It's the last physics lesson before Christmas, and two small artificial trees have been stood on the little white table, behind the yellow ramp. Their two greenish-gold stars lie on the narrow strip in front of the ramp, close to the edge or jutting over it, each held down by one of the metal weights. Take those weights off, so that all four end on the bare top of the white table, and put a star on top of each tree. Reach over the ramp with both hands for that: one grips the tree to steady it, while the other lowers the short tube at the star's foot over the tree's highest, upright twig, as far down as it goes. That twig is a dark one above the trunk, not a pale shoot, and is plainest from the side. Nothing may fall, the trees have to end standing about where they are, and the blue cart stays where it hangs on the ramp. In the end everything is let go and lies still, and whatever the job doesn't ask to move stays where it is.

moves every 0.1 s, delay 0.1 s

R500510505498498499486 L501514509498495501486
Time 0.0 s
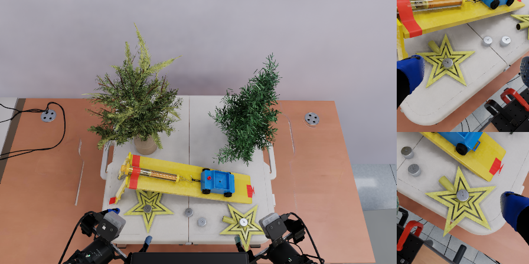C560 R541702297464567564588501548098e559650214 L464688298556556561575497434099e432648215

R499522508496496497486 L502529518495491503486
R499529511495495496476 L504540526494488503474
R497531512495495497482 L505544530494486503481
R498530512495495497475e510512528 L506543528494486503475
R498529512495494497483e511510528 L506540526494488503484
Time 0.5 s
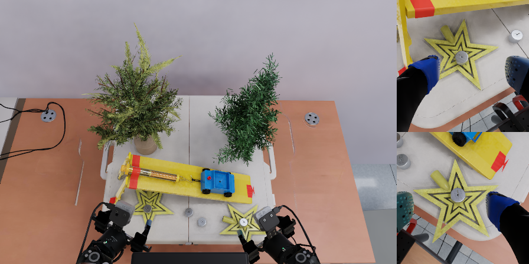C560 R541713302463572559585500553065e560656221 L464705309539565565587497451064e439659223

R500524510496495496483 L505532521495491502484
R500519509497497497490 L505524516496493501491
R499511504498498499495 L504513507498496501495
R498505500 L504505502
R498503498 L502502499
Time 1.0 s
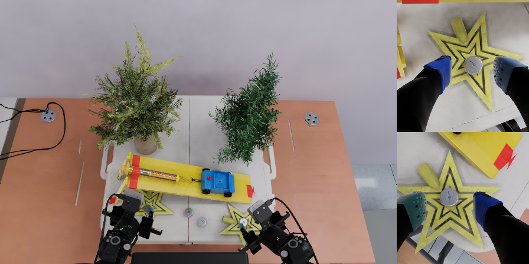C560 R541721306464577553582498557044e562660230 L465717317528570566593498463044e447667232

R498503497 L502501499
R498502497 L503500499
R498502497 L502501499
R499502498 L502500499
R499502498
hold
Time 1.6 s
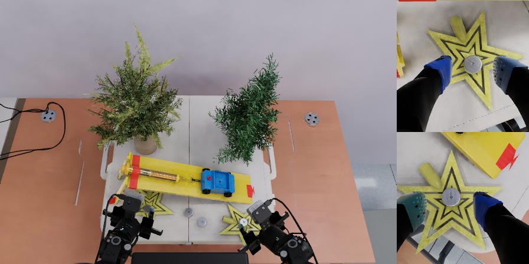C560 R541722306464577553582499558044e561660231 L465717317528570565593498463044e448667233

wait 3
R497515504500500500495 L504515505
R494530508500500500495 L507531510
R494529508500500500494 L505532508499500499492
R497520508 L501525505499500500492
R500509506500501500474 L499513502499500501473
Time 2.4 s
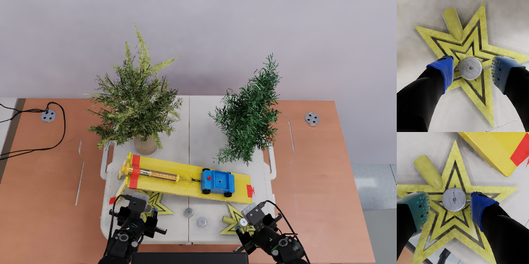C560 R539732307463577552581499559038e559663235 L468727320528570566593497463038e450670238

R500502503500501500476 L500505500499500500476
R500499502501501500487 L500501501500500500488
R500499502500500500489 L500500501500500500489
R500500501500500500489e504499502 L500500501500500500489
R501499502501500500489 L500500500500500500489
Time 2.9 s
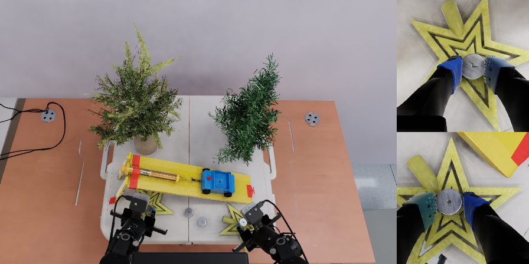C560 R538733308463577552581500558024e558664237 L468729320528570565593497462024e451670240

R502491500 L500492497
R502483501 L500483493
R500480502 L499481492
R500483500 L496485492
R500491499 L495491496
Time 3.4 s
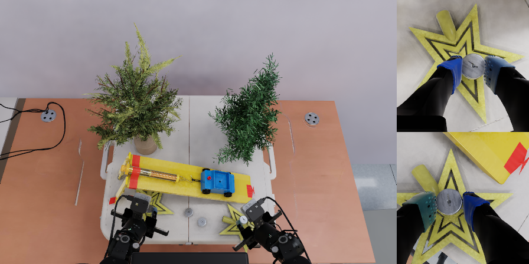C560 R538728309464577552581499558024e560663236 L469724318529570565592497461024e450669236

R500496500 L496496499e493498498
L496500500
hold
hold
L498500499
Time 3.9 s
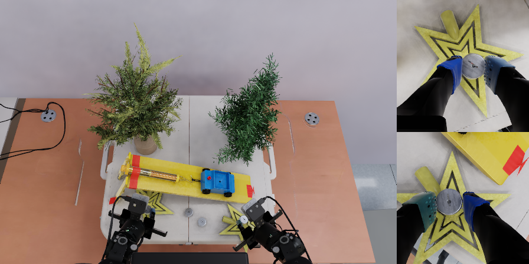C560 R538727309464577552581499558024e560662235 L468722317529570565592498462024e448668235

hold
hold
hold
hold
R483500497500498500490 L482499498499503500490
R466499493500496501490 L465499496498507501490
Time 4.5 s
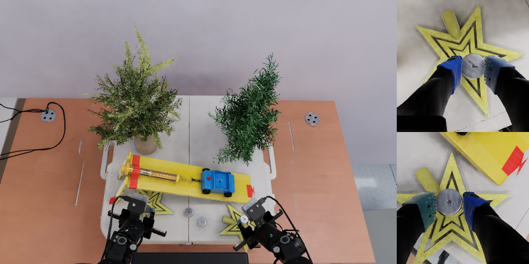C560 R538726309464577552581498558024e560662234 L467722317530570565592497461024e447668235

R448499489500494502490 L446500495498509503490
R441500488499493501490 L442500493498510502490
R454509491500494501490 L454512494498507503490
R470518496500496502490 L470522496498503502490
R489524499 L490525498
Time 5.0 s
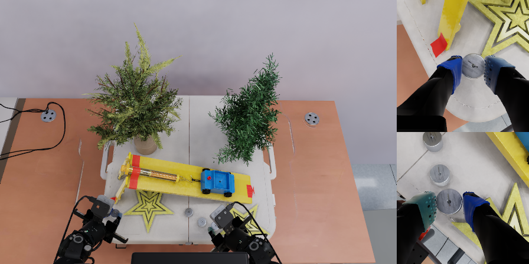C560 R517728304458577548576500566024e553665233 L445724315536573558586498449024e433663238

R497522501 L496523499
R498512502 L501513501e499502511
R498504501 L503505500e498500505
R498500502501500500516 L501501500500501500516
R498500501501500500516 L500501500500501500516
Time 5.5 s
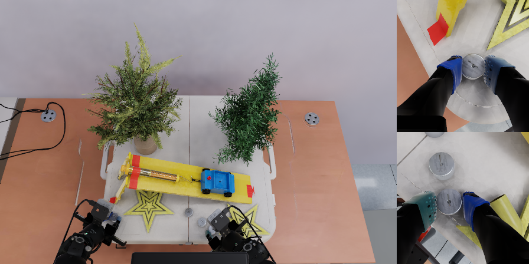C560 R516735304458577547575501566026e550667237 L444731314537574557585497448026e433664243

R498500500501499500511 L500500500500501500511
R498501500
hold
hold
hold
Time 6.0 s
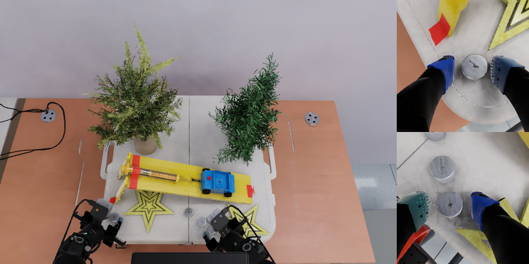C560 R515735304458577548575500566039e550667237 L443731315537574557585497448039e433664243

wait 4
R500493500 L500483499501500500500
R500486500 L500466499502499499500
R502476499 L502448498512498495500
R507473497 L505439496520498491500
R516476496497502498507 L516441497523498488500
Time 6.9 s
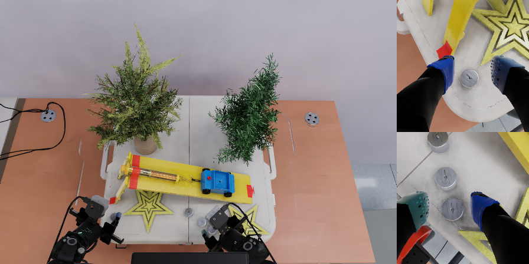C560 R515729305458576549575500566039e552666235 L445715314540564565585499448039e430660235

R523481495495502496507 L525444502524497488500e502490479
R530490496493502493515 L532446506525497487500e509497484
R531497496492503492512 L535447507525498487500
R532499498491503492517 L536448508524497487500
R531500498491503493512 L535447508524497487500
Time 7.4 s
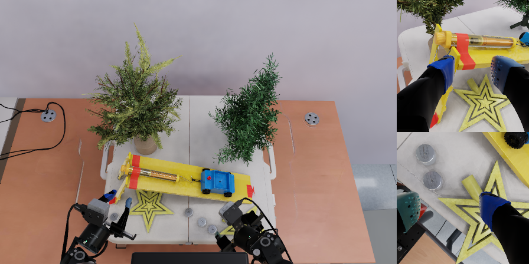C560 R527723302467586540578500563059e557663232 L457686315547520586588503452039e433657226

R530499500492503493516 L535446509525497486500
R527498501493503493510 L534446509526497486500
R523498502495502494512 L533446510525497487500
R520498502496502495507 L532448509523497488500
R517499501496501496508 L525457507519498490500
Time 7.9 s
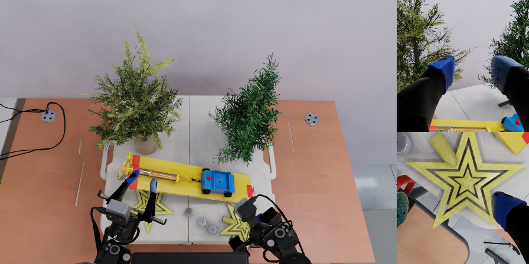C560 R539724300479594528580500560081e560662234 L473661317542472586590503457039e444664227

R513499502497501497505 L519467506515499491500
R509499501 L509483504508499495500
R504499501e506497503 L503495502502499498500
R503499501e505497502
hold
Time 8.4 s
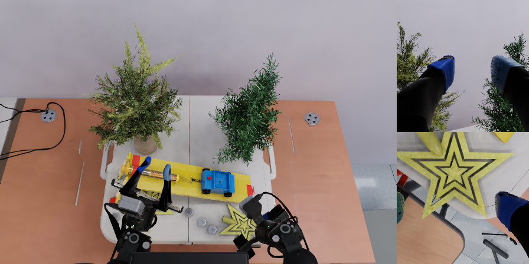C560 R543724301483595525581499559087e562661235 L480651318538453580591503458039e450668232

hold
hold
hold
hold
hold
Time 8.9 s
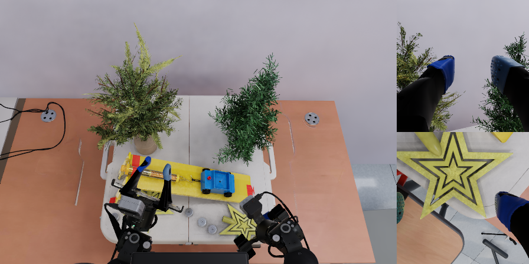C560 R543724301483595525581499559087e562661236 L480650318537453580591502459039e451668232

R500508500 L509499505500502500500
R500517501 L517497511500504500500
R500524500 L525495516500507500509
R498525501 L529494518500508500509
R498520501 L531494519500508500510e502507530
R497515502 L531494518500508500507e500505532
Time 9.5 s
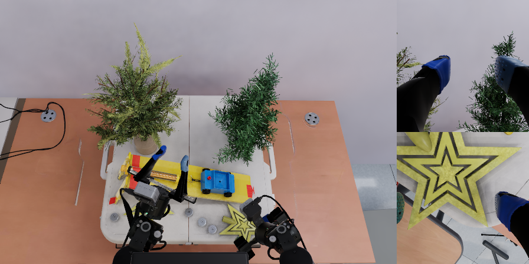C560 R545733301483595525581499558087e560663238 L490649324544454577587501451049e454670240

R496510503 L531495518501509501509
R496508503 L530495519500508501506
R497505502500500500462 L531494520499508500508
R497502500500500500462 L531494519500508499506
R498502498499499500476e504498502 L531494519500508500508e505496536
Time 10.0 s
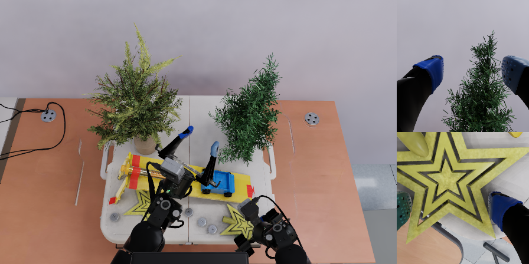C560 R544736303483595525581499558073e559664241 L505647334555455570579502439062e458672254

R498502499499500500478e504498503 L531495519499508500506e503493537
R500495498499499500478 L530495518501508502508
R501489496500500500478 L528496518500507501506
R504481497 L524495515500507500506
R508478495 L520495513500506499500e505489526
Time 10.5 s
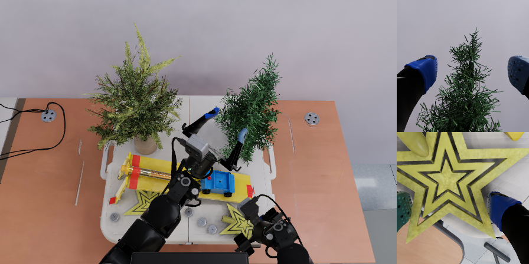C560 R543734302482595525581500558072e561663240 L520645343564456562570502429074e463668270

R510479496 L516496512499504500500e501489524
R509482495 L515497509501504502500
R505490496 L507498506
R502496498 L502499502
hold
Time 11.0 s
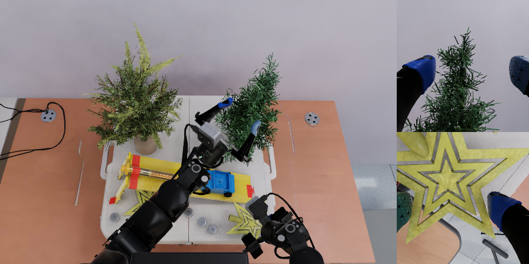C560 R547726301483595525582500558072e565660237 L527644347568456558566503425077e466665278

hold
hold
hold
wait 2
R504481499503496496490
R508462498506492493490
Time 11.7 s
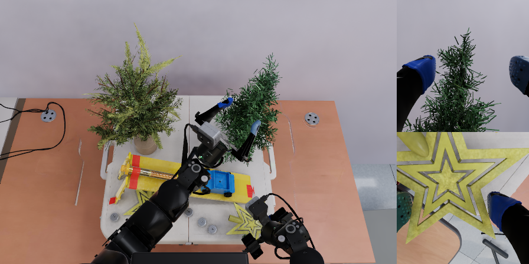C560 R547724300483595525581499559072e566658236 L527643347568456558566502425077e466664278

R514448501511487490490
R518444502513485487490
R522444507515483485490
R524447512516481483490
R525449514516480483490
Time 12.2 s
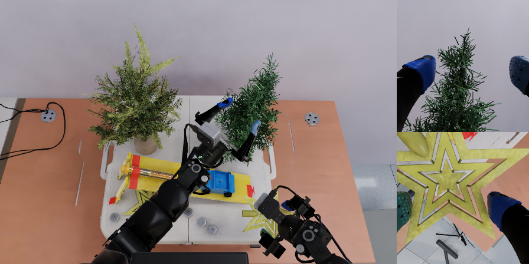C560 R555698303494590543561469573072e577644230 L527643347568456558566502425077e466664278

R524450514516480483490
R525451513516481483490e506470488
R524452513516482483490e502476487
R521453515515482482490
R517452518515483484490
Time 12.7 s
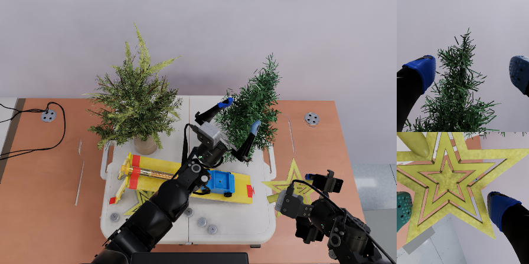C560 R566670312499573568518433572072e582630226 L527643347568456558566502425077e466664278

R513450523516483484490
R512450526517483484490e506490508
R506451529517482484490e509489515
R502452531517483483490
R497451534517482484490
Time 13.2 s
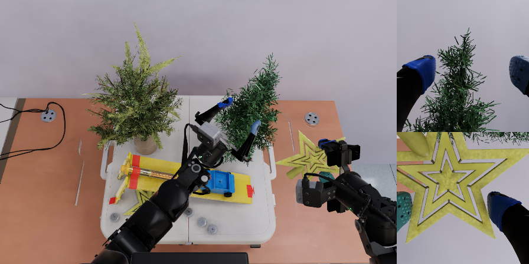C560 R569645323492552585475417549072e584626229 L527643347568456558566502425077e466664278

R494450536517482484490
R493448538518482484490
R492448538518481484490
R491450539518482484490
R488451540517483484490
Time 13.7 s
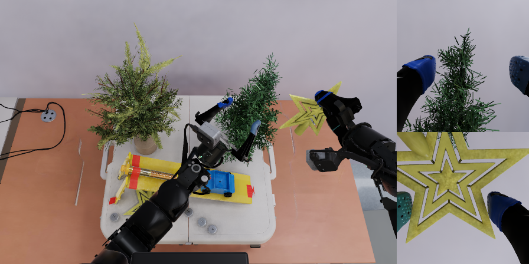C560 R564621341473531591441420509072e588619245 L527643347568456558566502425077e466664278

R481458544514485486490
R476463547513487488490
R472474545510490490490e484467545
R473483542507492492490e480469541
R485498528504496494490
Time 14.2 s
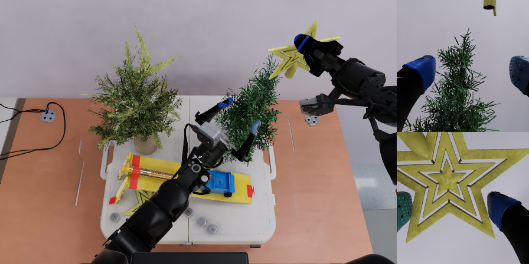C560 R551604362455518587428436476072e585607267 L527643347568456558566502425077e466664278

R494507516503499497490
R501513507
R503508503
R502502501
R502502501
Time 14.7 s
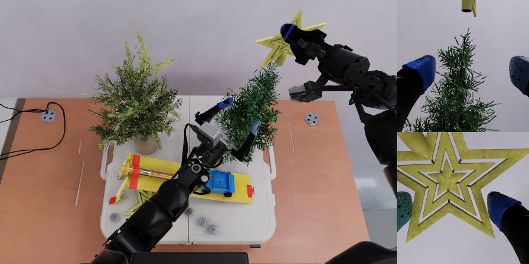C560 R548604367453516587426439471072e582603273 L527643347568456558566502425077e466664278

R502502500
R502502500
R502501500
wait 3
L505498501503496507500
L511496501507493515500
L515492501511492520500
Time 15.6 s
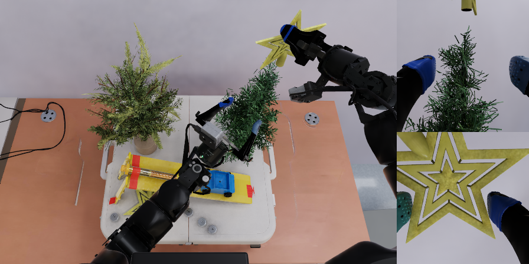C560 R548605367453517587426440471072e582603273 L528643347569459560568509427077e465664279

L515491501512492521500e493490516
L515491501512491522500e492488518
L515492501512491524500
L515491500512492521500
L513491501511492519500
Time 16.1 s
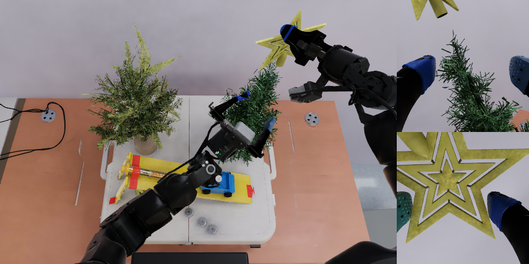C560 R548605367453517587426440471072e582603273 L538640347572475564567549444077e464660285

L511494501508494516500
L510493499507496511500
L505495499504498506500e499492509
L503497499e498494506
hold
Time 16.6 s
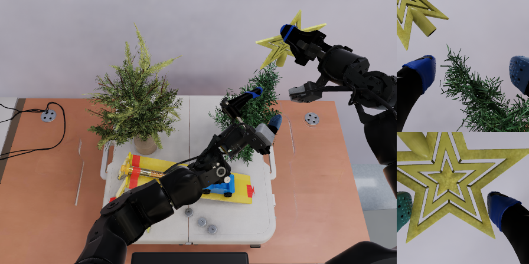C560 R548605367453517587426440471072e582603273 L543638347572483568558568456077e464656290

L498502501
L498502501
L498502502
hold
hold
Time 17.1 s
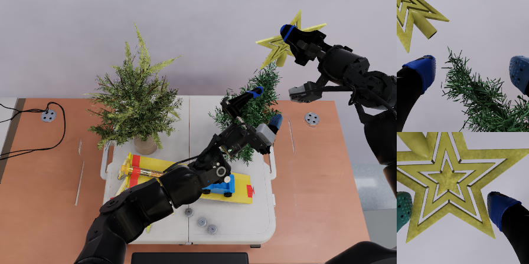C560 R548605367453517587426440471072e582603273 L543638347572483568558569456077e464655290

L495504503493501494494
L492506506487503488494
L489508508483504484486
L487510509480505482489
L487510509480505482484
L486510509480505482489e494502498
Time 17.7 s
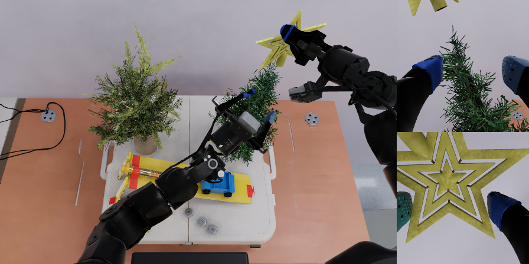C560 R548605367453517587426440471072e582603273 L538640351573484567567538436059e464658288

L489509510481505482483e496500501
L492508512483504485488
L502502514490503490490
L511497514497501496495
L514495513500500499494
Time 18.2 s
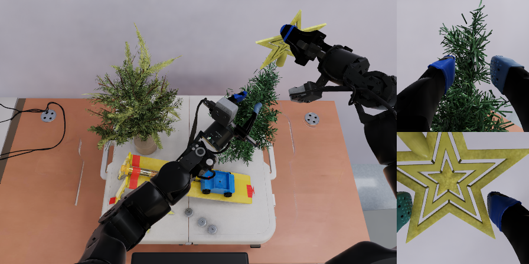C560 R548605367453517587426440471072e582603273 L534645358574486566567502426037e464657288

L513494512
L508496507e507489509
L504497502
L502499499
hold
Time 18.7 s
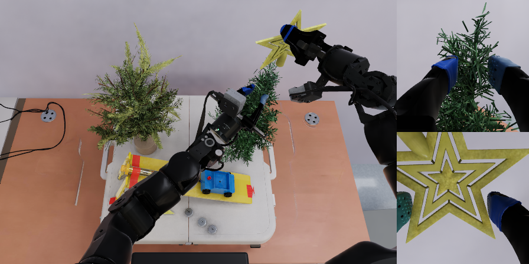C560 R548605367453517587426440471072e582603273 L538643362573485566567501426032e469653291

L501498500
L501498500
L501499499500500499481
L502499498500501499481
L502499498500501499477
L502499499500500500485
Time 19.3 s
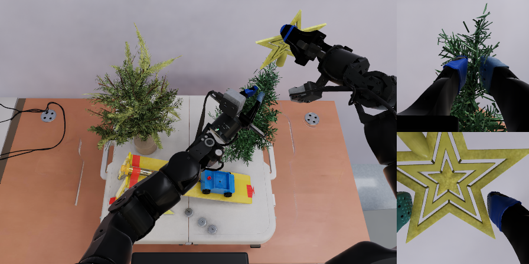C560 R548605367453517587426440471072e582603273 L538643362573484566567501426010e469653291

L502499499500500500495
L501499499500500500495
L501500499500500500495
hold
hold
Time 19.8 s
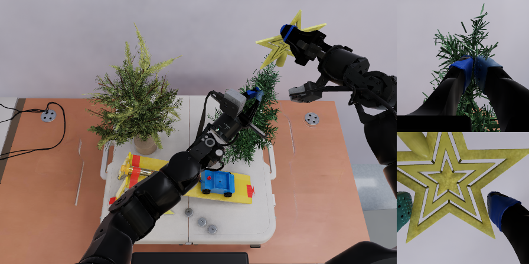C560 R548605367453517587426440471072e582603273 L538643362573485566567500426005e469653291

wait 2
R500503501
R501506502
R501507502
R501508501
R500508500
R500508500
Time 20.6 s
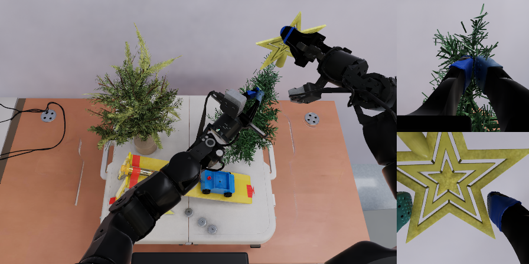C560 R548606368453516587426440471072e582604274 L538643362573485566567500426005e469653291

R500509500
R499509499
R499509499
R499507499
R499506499
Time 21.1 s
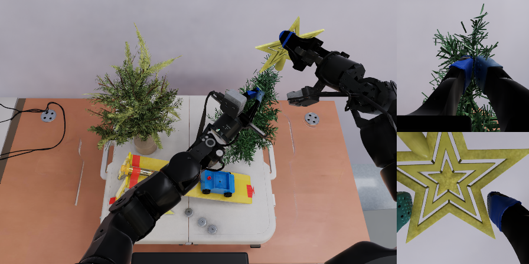C560 R549609368454516587425440472072e582605274 L538643362573485566567500426005e469653291

R499506499
R499507499
R499508499
R499510499e499496500
R499510499e499496500
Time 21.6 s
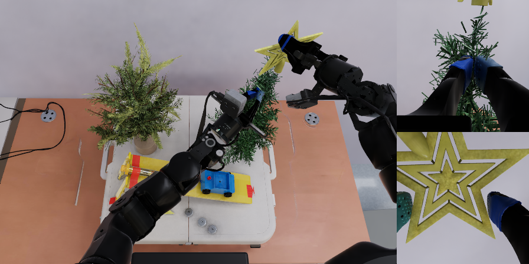C560 R549612368454516587426440471072e582605273 L538643362573485566567500426005e469653291

R499508500
R499506500
R499507500
R499507500
R499507499
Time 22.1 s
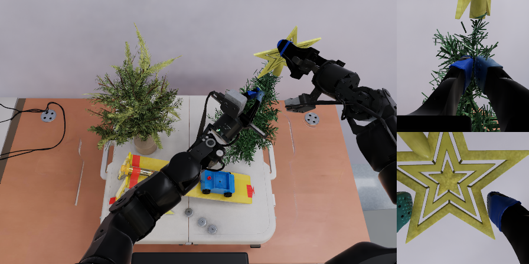C560 R549615368454515587426440471071e582605273 L538643362573485566567501426005e469653291

R499507499
R498507499
R498505499
R499503499
R499502500
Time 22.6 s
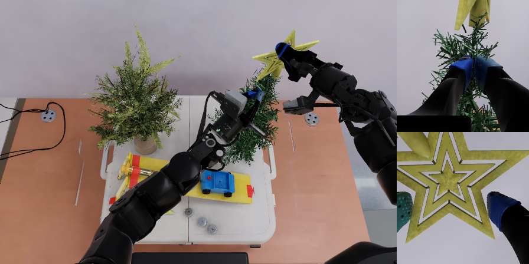C560 R549617368454516587425440472071e582605274 L538643361573485566567501426005e469653291

R499502500
hold
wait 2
R500501500499500500517 L500500500500500500523
R500501500499500500517 L500500500500500500523
R500500500500500501513 L500500500500500500516
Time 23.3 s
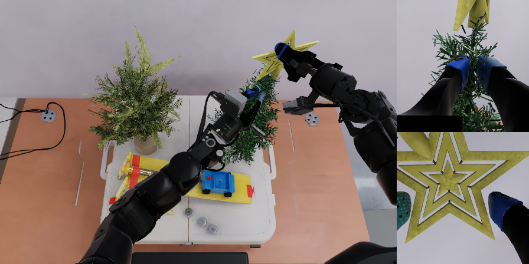C560 R548617368453516587426440471080e582605274 L538643361573484566567500426018e469653291

hold
hold
hold
hold
R507496488 L490504490
R513494476 L480507480
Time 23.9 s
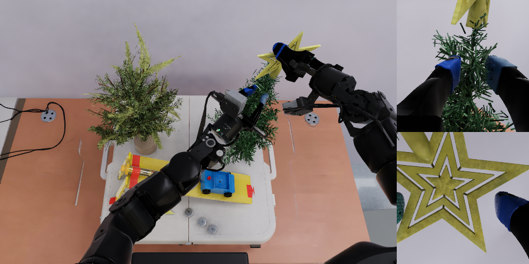C560 R549618367453516587426439471087e583606272 L538642361573483566567501426027e467654290

R516496463 L468514467498500502500
R513500454500501501500 L463513458497500503500
R507508444500500504500 L460513451497500503500
R502511439501500505500 L459514448496500503500
R499517437500501507500 L457521450493500505505
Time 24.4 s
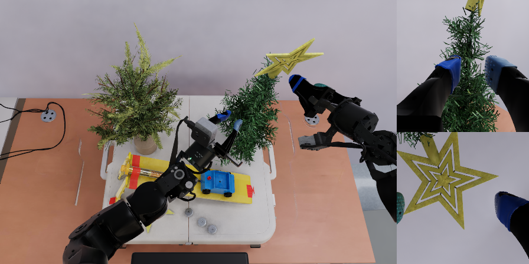C560 R554620346453517587427437473087e588615252 L520647343572488568569501427027e447662278

R498516438501501508500 L456525454491499507505
R491516455500502518500 L454533462488498509511
R486517472498503527500 L454538467486497511509
R480521489495501530500 L452541471486496512514
R480520500494501530500 L453542471485497512510
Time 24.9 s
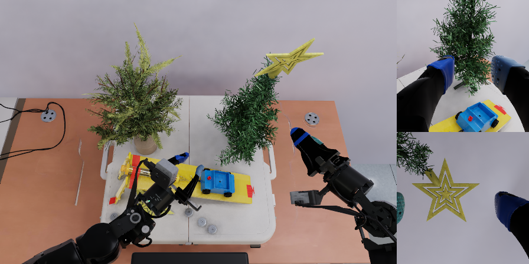C560 R550628324453503588449417476087e583631230 L498662324570512570571499430042e423656260

R478519504495500529500e502506510 L452543472485497513514
R477517504496500529500e503507515 L452542472486496513510
R478514505496501531500 L455546475486496512514
R478514506496501530500 L457551478485497512510
R478514506496501529500 L463559487486497511513
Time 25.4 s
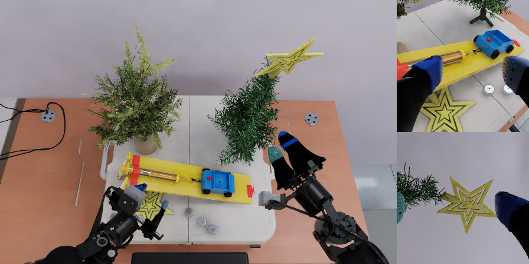C560 R541638326458485590501401485087e583635234 L475684313560543568576498435064e412643250

R480513507497501530500 L469564494488497510509e510517494
R481511508498502530500 L481564503491497507510e519531497
R481511508498502530500e464548500 L486562510493497506506
R485508506498502525500e466538498 L491549510495498505506
R489507505498502520500 L493535509497499504500
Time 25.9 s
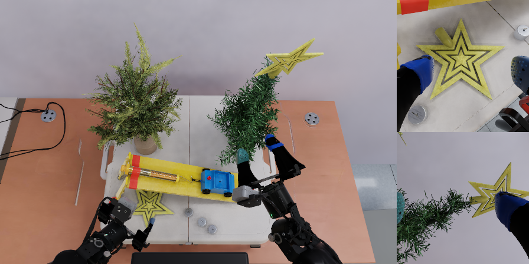C560 R533645329471473592549414490087e574652238 L464714313550562561579497439081e418652250

R494504503499501510500 L498518505
R497501501500500503500 L499506502
R500499501
hold
hold
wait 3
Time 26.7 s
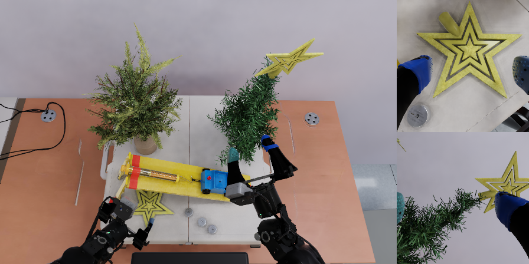C560 R531647330476471593560420491087e568658238 L463721315548564560580498439083e422656252

hold
R495500500500499500500 L503508504
R489499500500497499500 L505515507
R481499500500495498500 L506519508
R477498501501494498500 L504521509
R474498501501493499500 L503517506
R473497501500493499500 L501511504
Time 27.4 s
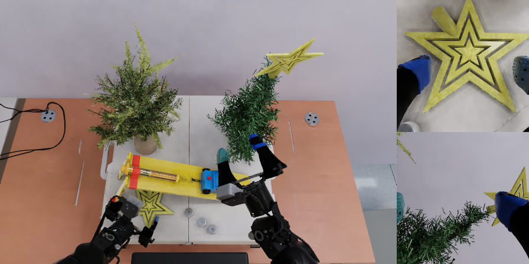C560 R523647330468471590559419495087e566660240 L466729318548564560579497439083e428661255

R473498501500493498500 L500509503
R473497501501493498500 L501508503
R473498502501493498500 L500504501500500500490
R473498503501493498500 L499502500500500500490
R473498504501493498500 L499502493496500503494
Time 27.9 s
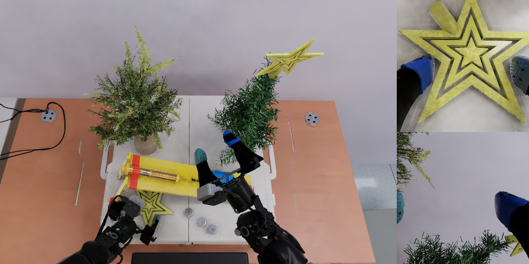C560 R510646331456472585557418502087e562663246 L467732319548563561579498439077e432663257

R473498504500493498500e485508512 L500502487493500506500
R473498505500493498493e484508513 L500501484491500506500
R473498505501493499493 L500501482490499506500
R474498506501494498492 L500501484489500507500
R476499506501494498495 L500501485488500508500
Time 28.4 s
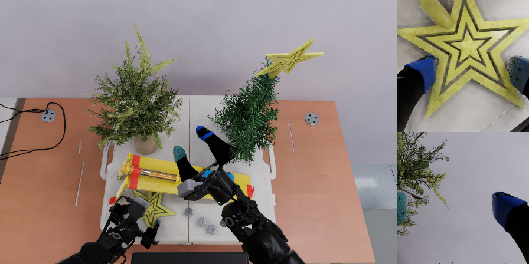C560 R496646333445474579553416509080e556666252 L468732315542575552580498439074e429662256

R479498505501495499494 L499501487488500508500
R481499505500496499500 L499501487488500508500
R483499504500496499500 L499501487489500508500
R486499504501496498500 L499501487489500508500
R489500503501497498500 L498501488489500508500
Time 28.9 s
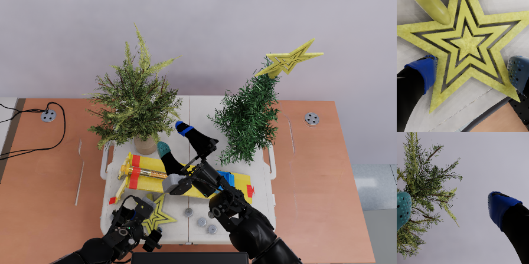C560 R487646336439475575551415513074e551667258 L469733310530588536580497440074e427660256

R492500502 L498501489489499507500
R495500501 L499501492493499504500
R498500500 L500501496
L501501497
L500501497
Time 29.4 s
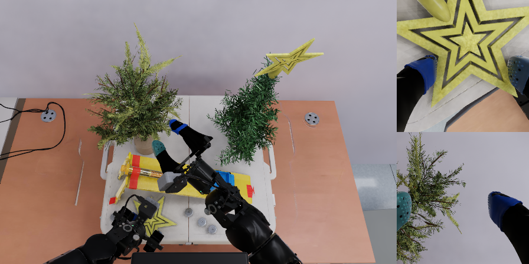C560 R484646337437475573550414514074e550667260 L468734308523594527580497441074e427660258

L500501496
L500501496
L500501497
L500501498
L500501498
hold
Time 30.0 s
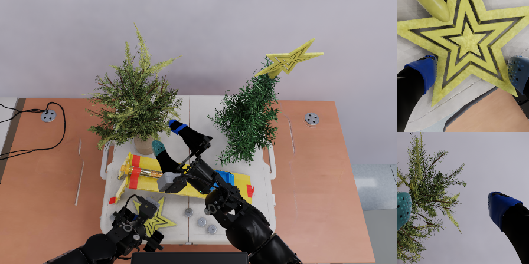C560 R484646336437475573549414513074e550667260 L469734307522594526580497441074e427660258

hold
L500500500500498500500
L500500501500495500500
L500501503500494500508
L500500504500493500508
L499501505500493500505
L499502506500494500500
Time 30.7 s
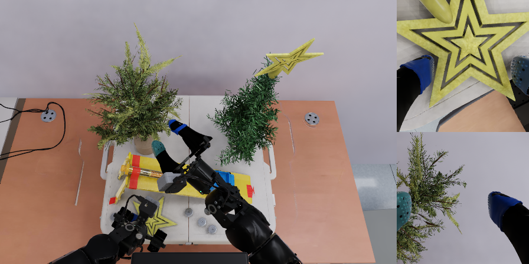C560 R484646336437475573549414513074e550667260 L469734308521594527585496447080e428661257

L498502504500496500469
L497502501500498501469
L497502500499499501482
L498502500499500501483
L498502500499499501483
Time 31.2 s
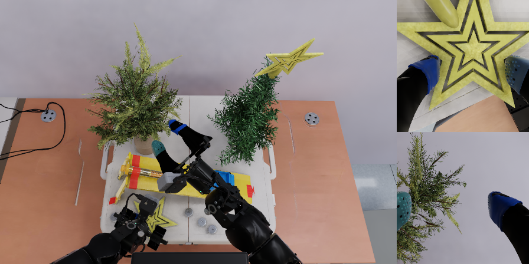C560 R484646336437475573549414513074e550667260 L469734309520594528587496451068e429662257

L497502500500499501483
L497502500
L497502499
L497495498
L498488496
L496481492
L495477489
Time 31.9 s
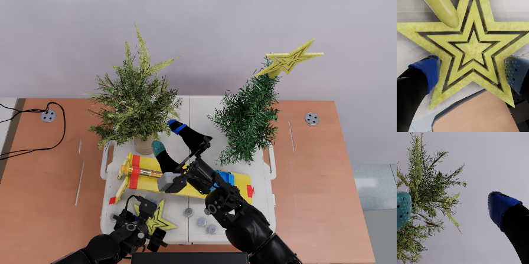C560 R484646336437475573549414513074e550667260 L469731307519595526587496451068e428661256

L495480487
L497482489
L497489497
L497495503
L497496506
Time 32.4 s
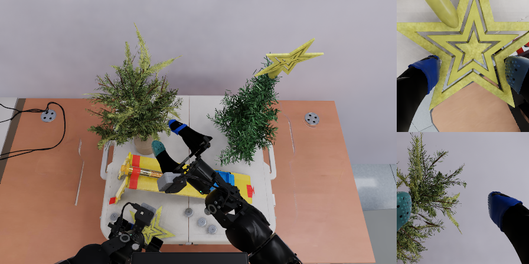C560 R484646336437475573549414513074e550667260 L468725300519595526587496450068e422656253

L498496506
L497497506
L498498504
L499499503
L500499502
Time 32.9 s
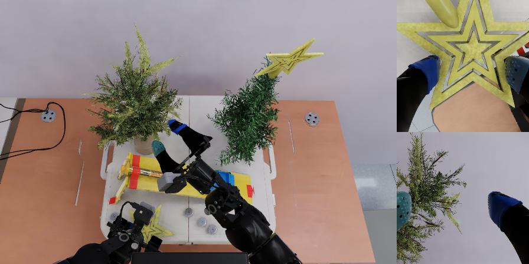C560 R484646336437475573549414513074e550667260 L467724301519595527587496451068e422657253

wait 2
L501512507
L502525513
L502526510
L501521506
L501512502499501500514
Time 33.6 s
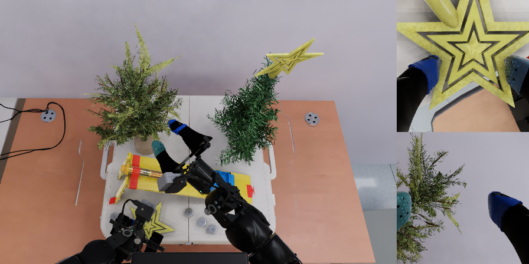C560 R484646336437475573549414513074e550667260 L467732305519594528588497452068e426660254

L501504500500501500512
L501501500500500500508
L501501498
L501501498
L501501499
L501502498
L500504497
L499504497
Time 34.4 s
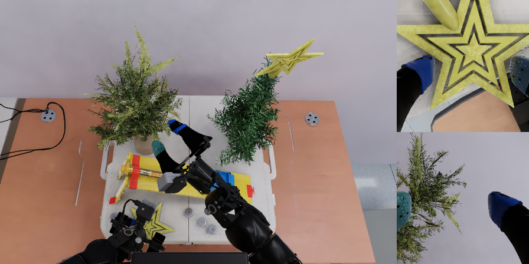C560 R484646336437475573549414513074e550667260 L467734305519594528588496452078e428661255

L498505496
L498504496
L498504495
L498504494
L498504495
L498504494
L498504494
L498504494
L498504494
L497502493
L497500493
L497501492
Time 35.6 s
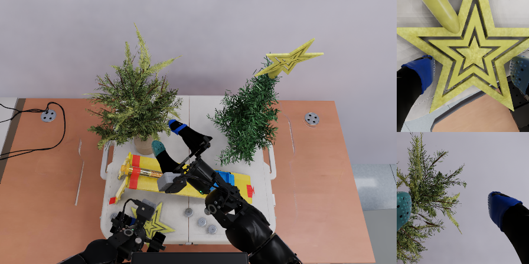C560 R484646336437475573549414513074e550667260 L468734306520593529587496452078e428661255

L496502493
L497502495
L497502496
L498501496
L498501496
L498502496
L498501497
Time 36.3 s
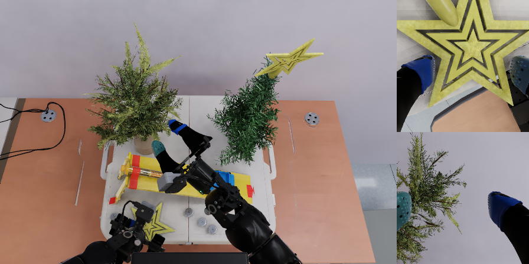C560 R484646336437475573549414513074e550667260 L467734305520594529587496451078e427661254

L499501497
L499501497
L499501498
L500501498
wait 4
L499501498500500502500
L498501498501500504500
L500501499501500503471
L500501500501501502471
L498501502501500501478
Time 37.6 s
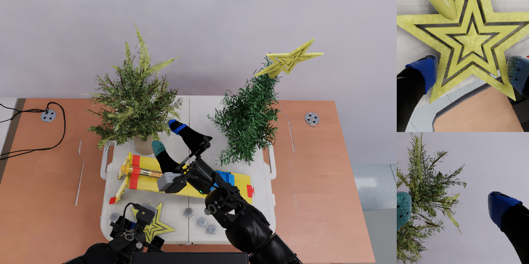C560 R484646336437475573549414513074e550667260 L467734303517594529587499451072e427660254

L498501502501500501478
L498501501501500501478
L498501502
L498501502
L498494501
L499487499
L498478499
L499473501503500499490
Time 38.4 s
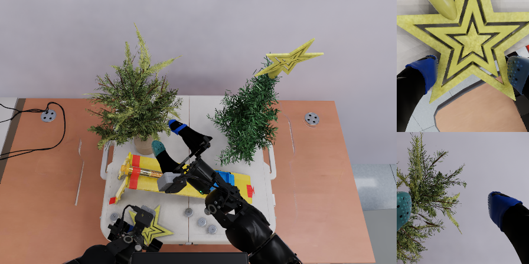C560 R484646336437475573549414513074e550667260 L466732300515595527587500451072e425659253

L497476500503500499490
L498479502504500498490
L499487505503500499490
L501492507503500499490
L503494509503499498490
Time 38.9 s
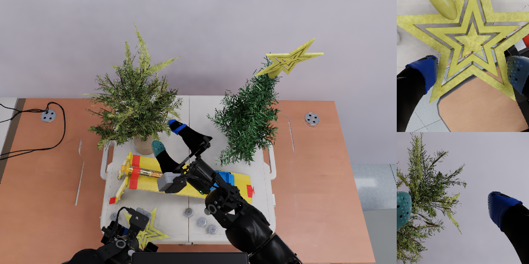C560 R484646336437475573549414513074e550667260 L464725297515595526587500450072e420654251

L502495509503499499490
L502495510504500499490
L502495510504500499490
L502496508503500499490
L501498505
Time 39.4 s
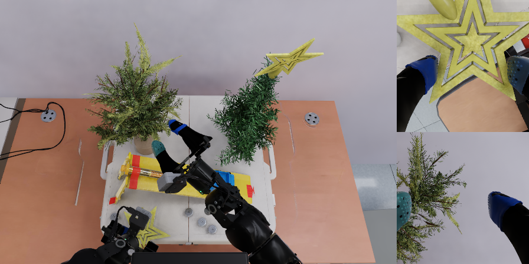C560 R484646336437475573549414513074e550667260 L464724298515595527587500451072e420654251

L501498503
L501499502
hold
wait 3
L490481500502506507490
L480463499504512514490
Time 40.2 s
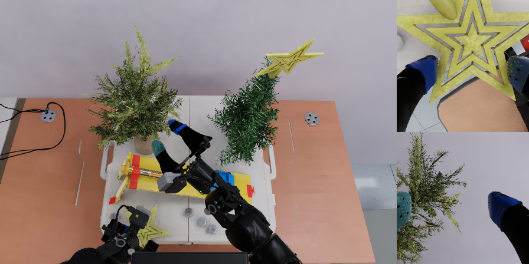C560 R484646336437475573549414513074e550667260 L463722299515595529586502449072e419652251

L471454499507518517490
L468455497507522518490
L464462497507525517490
L464469497506526516490
L460472496506526516490
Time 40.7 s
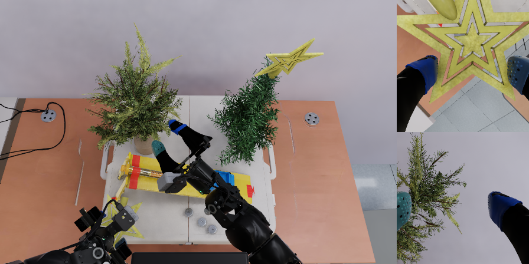C560 R484646336437475573549414513074e550667260 L449702299499591541557535426072e408632252

L461473495506526516490
L459474494505525517490
L460474494505525517490
L460472497506524518490
L461471499507523518490
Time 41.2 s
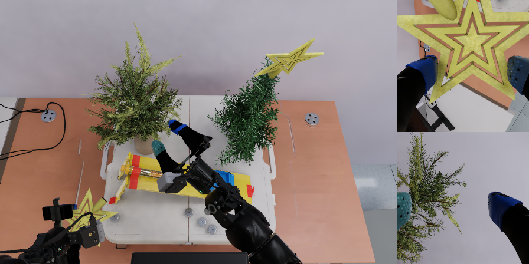C560 R484646336437475573549414513074e550667261 L431687297497583556504556417072e407604252

L469466504508523519490e516461510
L475463507509522519490e518465509
R492502502500498500490 L486458514512521519490
R485503504500496500490 L492454518514519520490
R477504506500494500484 L502449524516518519490
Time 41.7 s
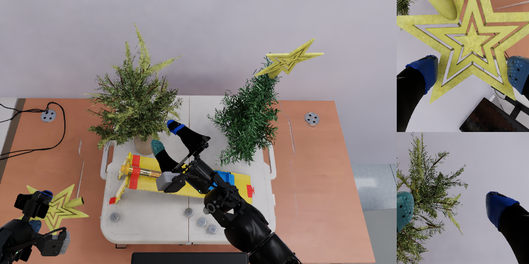C560 R483647337436475572549414514067e548667262 L420669300498570572452562438072e416586254

R473504508500493500488 L510445528517517519490e518479480
R472504510500494500486 L515442531519517518490e516484474
R474503510500495500491 L516440533520517518490
R476502510500496500490 L517441533520517519490
R478501510501496500493 L517441532520517519490
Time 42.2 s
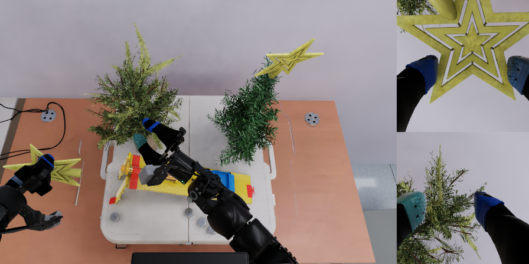C560 R470649341429476566547414520044e541667269 L425644314506545589418553479072e424576246

R480500510501496500492 L516441532520517519490e501501485
R482500510500497500495 L515440533520516519490e496506489
R484499509500499500494e493491518 L517442533520516518490
R486498508e496490517 L519446533519517519490
R488498506 L523460535517517521490
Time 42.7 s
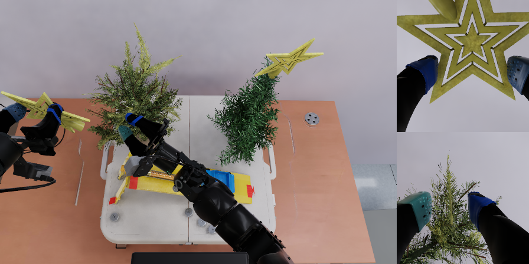C560 R461650346426475563547415522033e534664276 L433616330525517595405521521071e425576243

R491496506 L526472537515515522490e490506529
R492496506 L530488539512513523490e495504537
R492497507 L532497540511513525490
R492497506500499500495e497491512 L535507541510512526490
R493497506e499491513 L536511541510511527490
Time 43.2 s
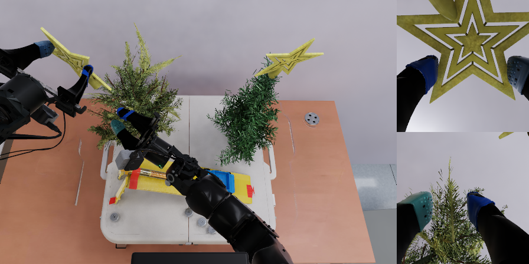C560 R457648349426475562547414522031e531661281 L446606350544510589415471545071e424577259

R496498503501499499470 L536515538508511525490
R499500502500500499472 L533514537508510523490
R499500500500500500486 L522516525505506514490
R500500500500500500494 L512518514502502506490e521502521
R499501500500500500494e503496505 L504513506e515500511
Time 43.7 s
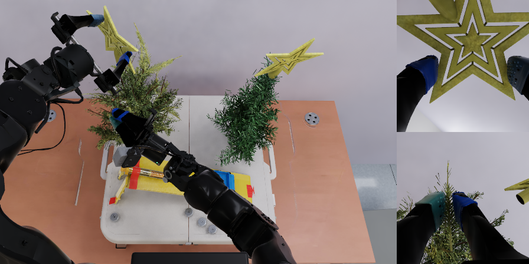C560 R456647350425475562547414522006e531659283 L460611367553516583439438550071e436576278

R499500500500500500494e503496505 L501506503
L498500501
hold
hold
hold
hold
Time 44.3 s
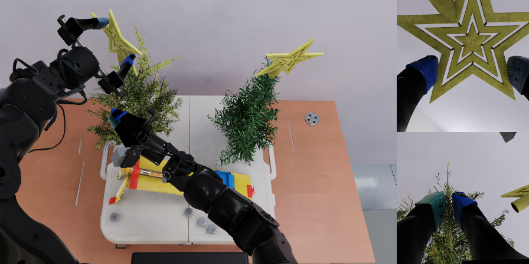C560 R455647350425475562547414522006e531658284 L461613368553517583441437550071e439576281

hold
hold
L500503499
L499506497
L499508496
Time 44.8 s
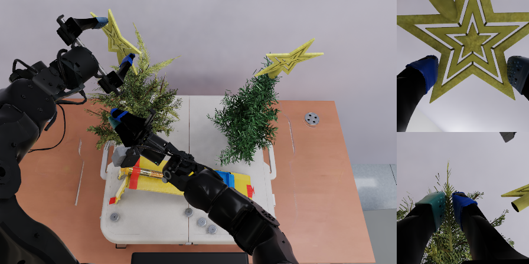C560 R455647350425475562546414522006e531658285 L460613368553516584440437549071e439576281

L499508498e508498503
L499508499e510499505
L500508499
L500507499
L500507500
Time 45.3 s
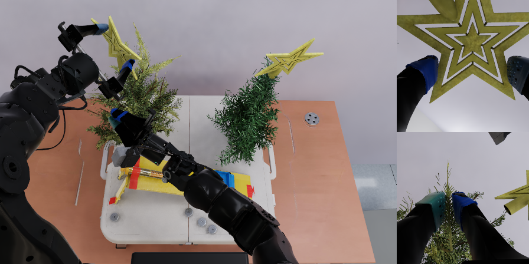C560 R455647350425475562546414522006e531658285 L460616367552516584440437550071e441576282

L501507500
L500506499e509500504
L501505499e510499505
L501507499
L500507499
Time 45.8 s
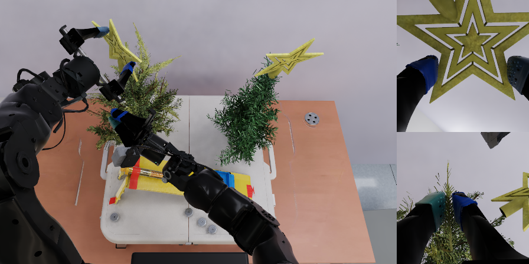C560 R455647350425475562547414522006e531658285 L460619367552516584440437549071e444576283

L501507500
L500509500
L501507499
L501507499
L501507499e506502505
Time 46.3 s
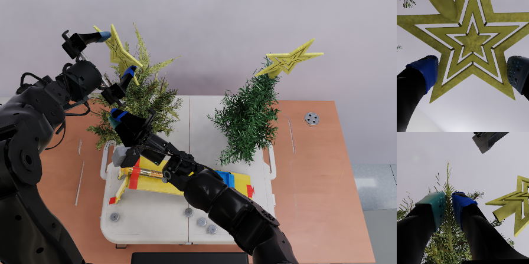C560 R455647350425475562547414522006e531658285 L460621367552516584440437549071e444577285

L501506499e507501505
L500507499
L500508500
L500507500
L500506499
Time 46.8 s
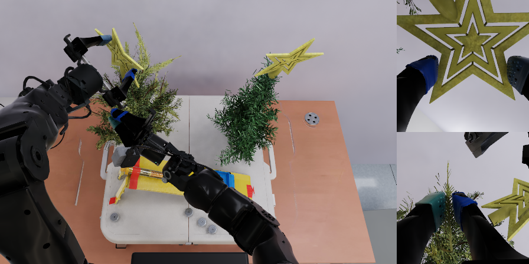C560 R455647350425475562547414522006e531658285 L460624367553516584440437550071e445578286

L500504499
L500506499
L500506499
L501506499
L501505499
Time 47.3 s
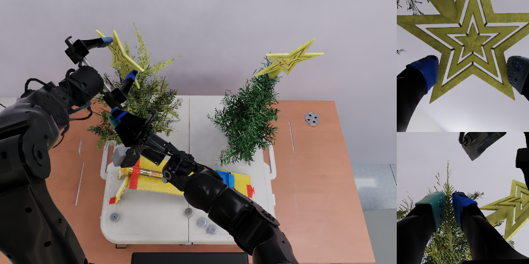C560 R455647350425475562547414522006e531658285 L460625367553515584441436549071e445578287

L500504499
L500504499
L500503499
L500503499
L500502500
L500502500
L500500500500500499491
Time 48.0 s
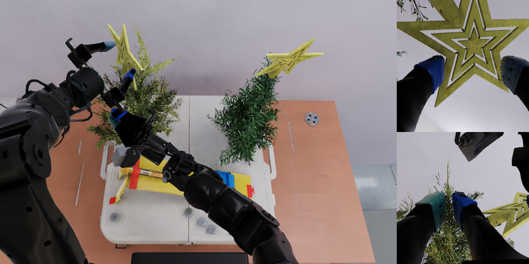C560 R455647350425475562547414522006e531658285 L460626367552516584441437550055e445578287

hold
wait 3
R500500500500500500520 L496497494
R500501500500500500520 L492496487
R510504493500500500515 L489493483
R520507485 L488492482
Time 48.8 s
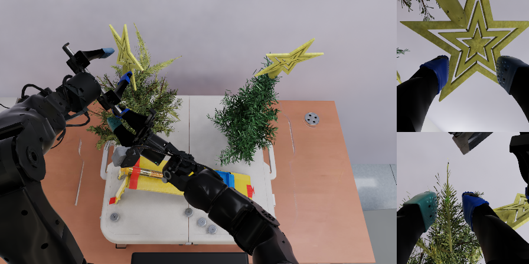C560 R456647350425475561547414522024e533658284 L458627364553517583440438551050e444577285

R532506480500500500517 L481490477501500500514
R538504478500500499516e543505483 L474488472501500500514e498487481
R541499479500501499529e544501482 L470487472500499500523e501488481
R540497480500500499522 L471488473500499502517
R532496484499500500524 L477489479501500501516
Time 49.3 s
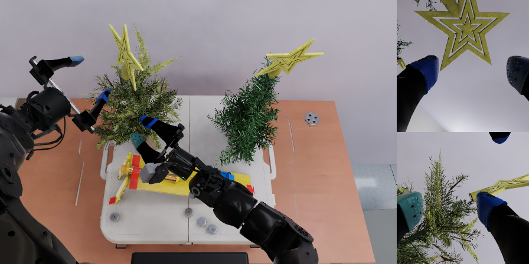C560 R472648340425475561546414521056e549661277 L447622351553517583440438551075e442572277

R527496489499501500514 L482491484501499500509
R515497494500500500507 L491495492500500500505e508497501
R506499499 L498497498e510498505
R502500501
hold
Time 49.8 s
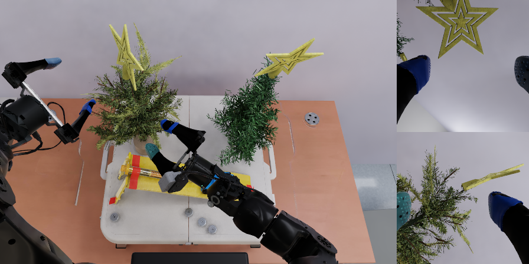C560 R480647336425476561546414522074e558660272 L441619346553517583441438551087e442570273

hold
hold
hold
hold
hold
hold
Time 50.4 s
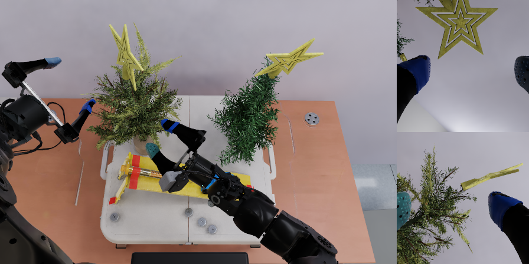C560 R480647336425475562546414522074e558660272 L441619346553517583441437551087e442570273

hold
hold
hold
hold
hold
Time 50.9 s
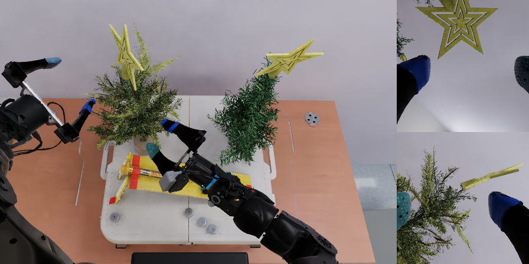C560 R480647336425475562546414522074e558660272 L441619346553517583441437551087e442570273

hold
hold
hold
hold
hold
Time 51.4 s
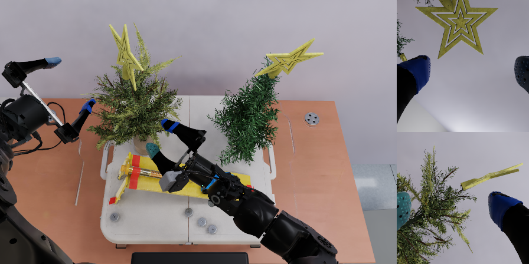C560 R480647336425475562546414522074e558660272 L441619346553517583441437551087e442570273

done
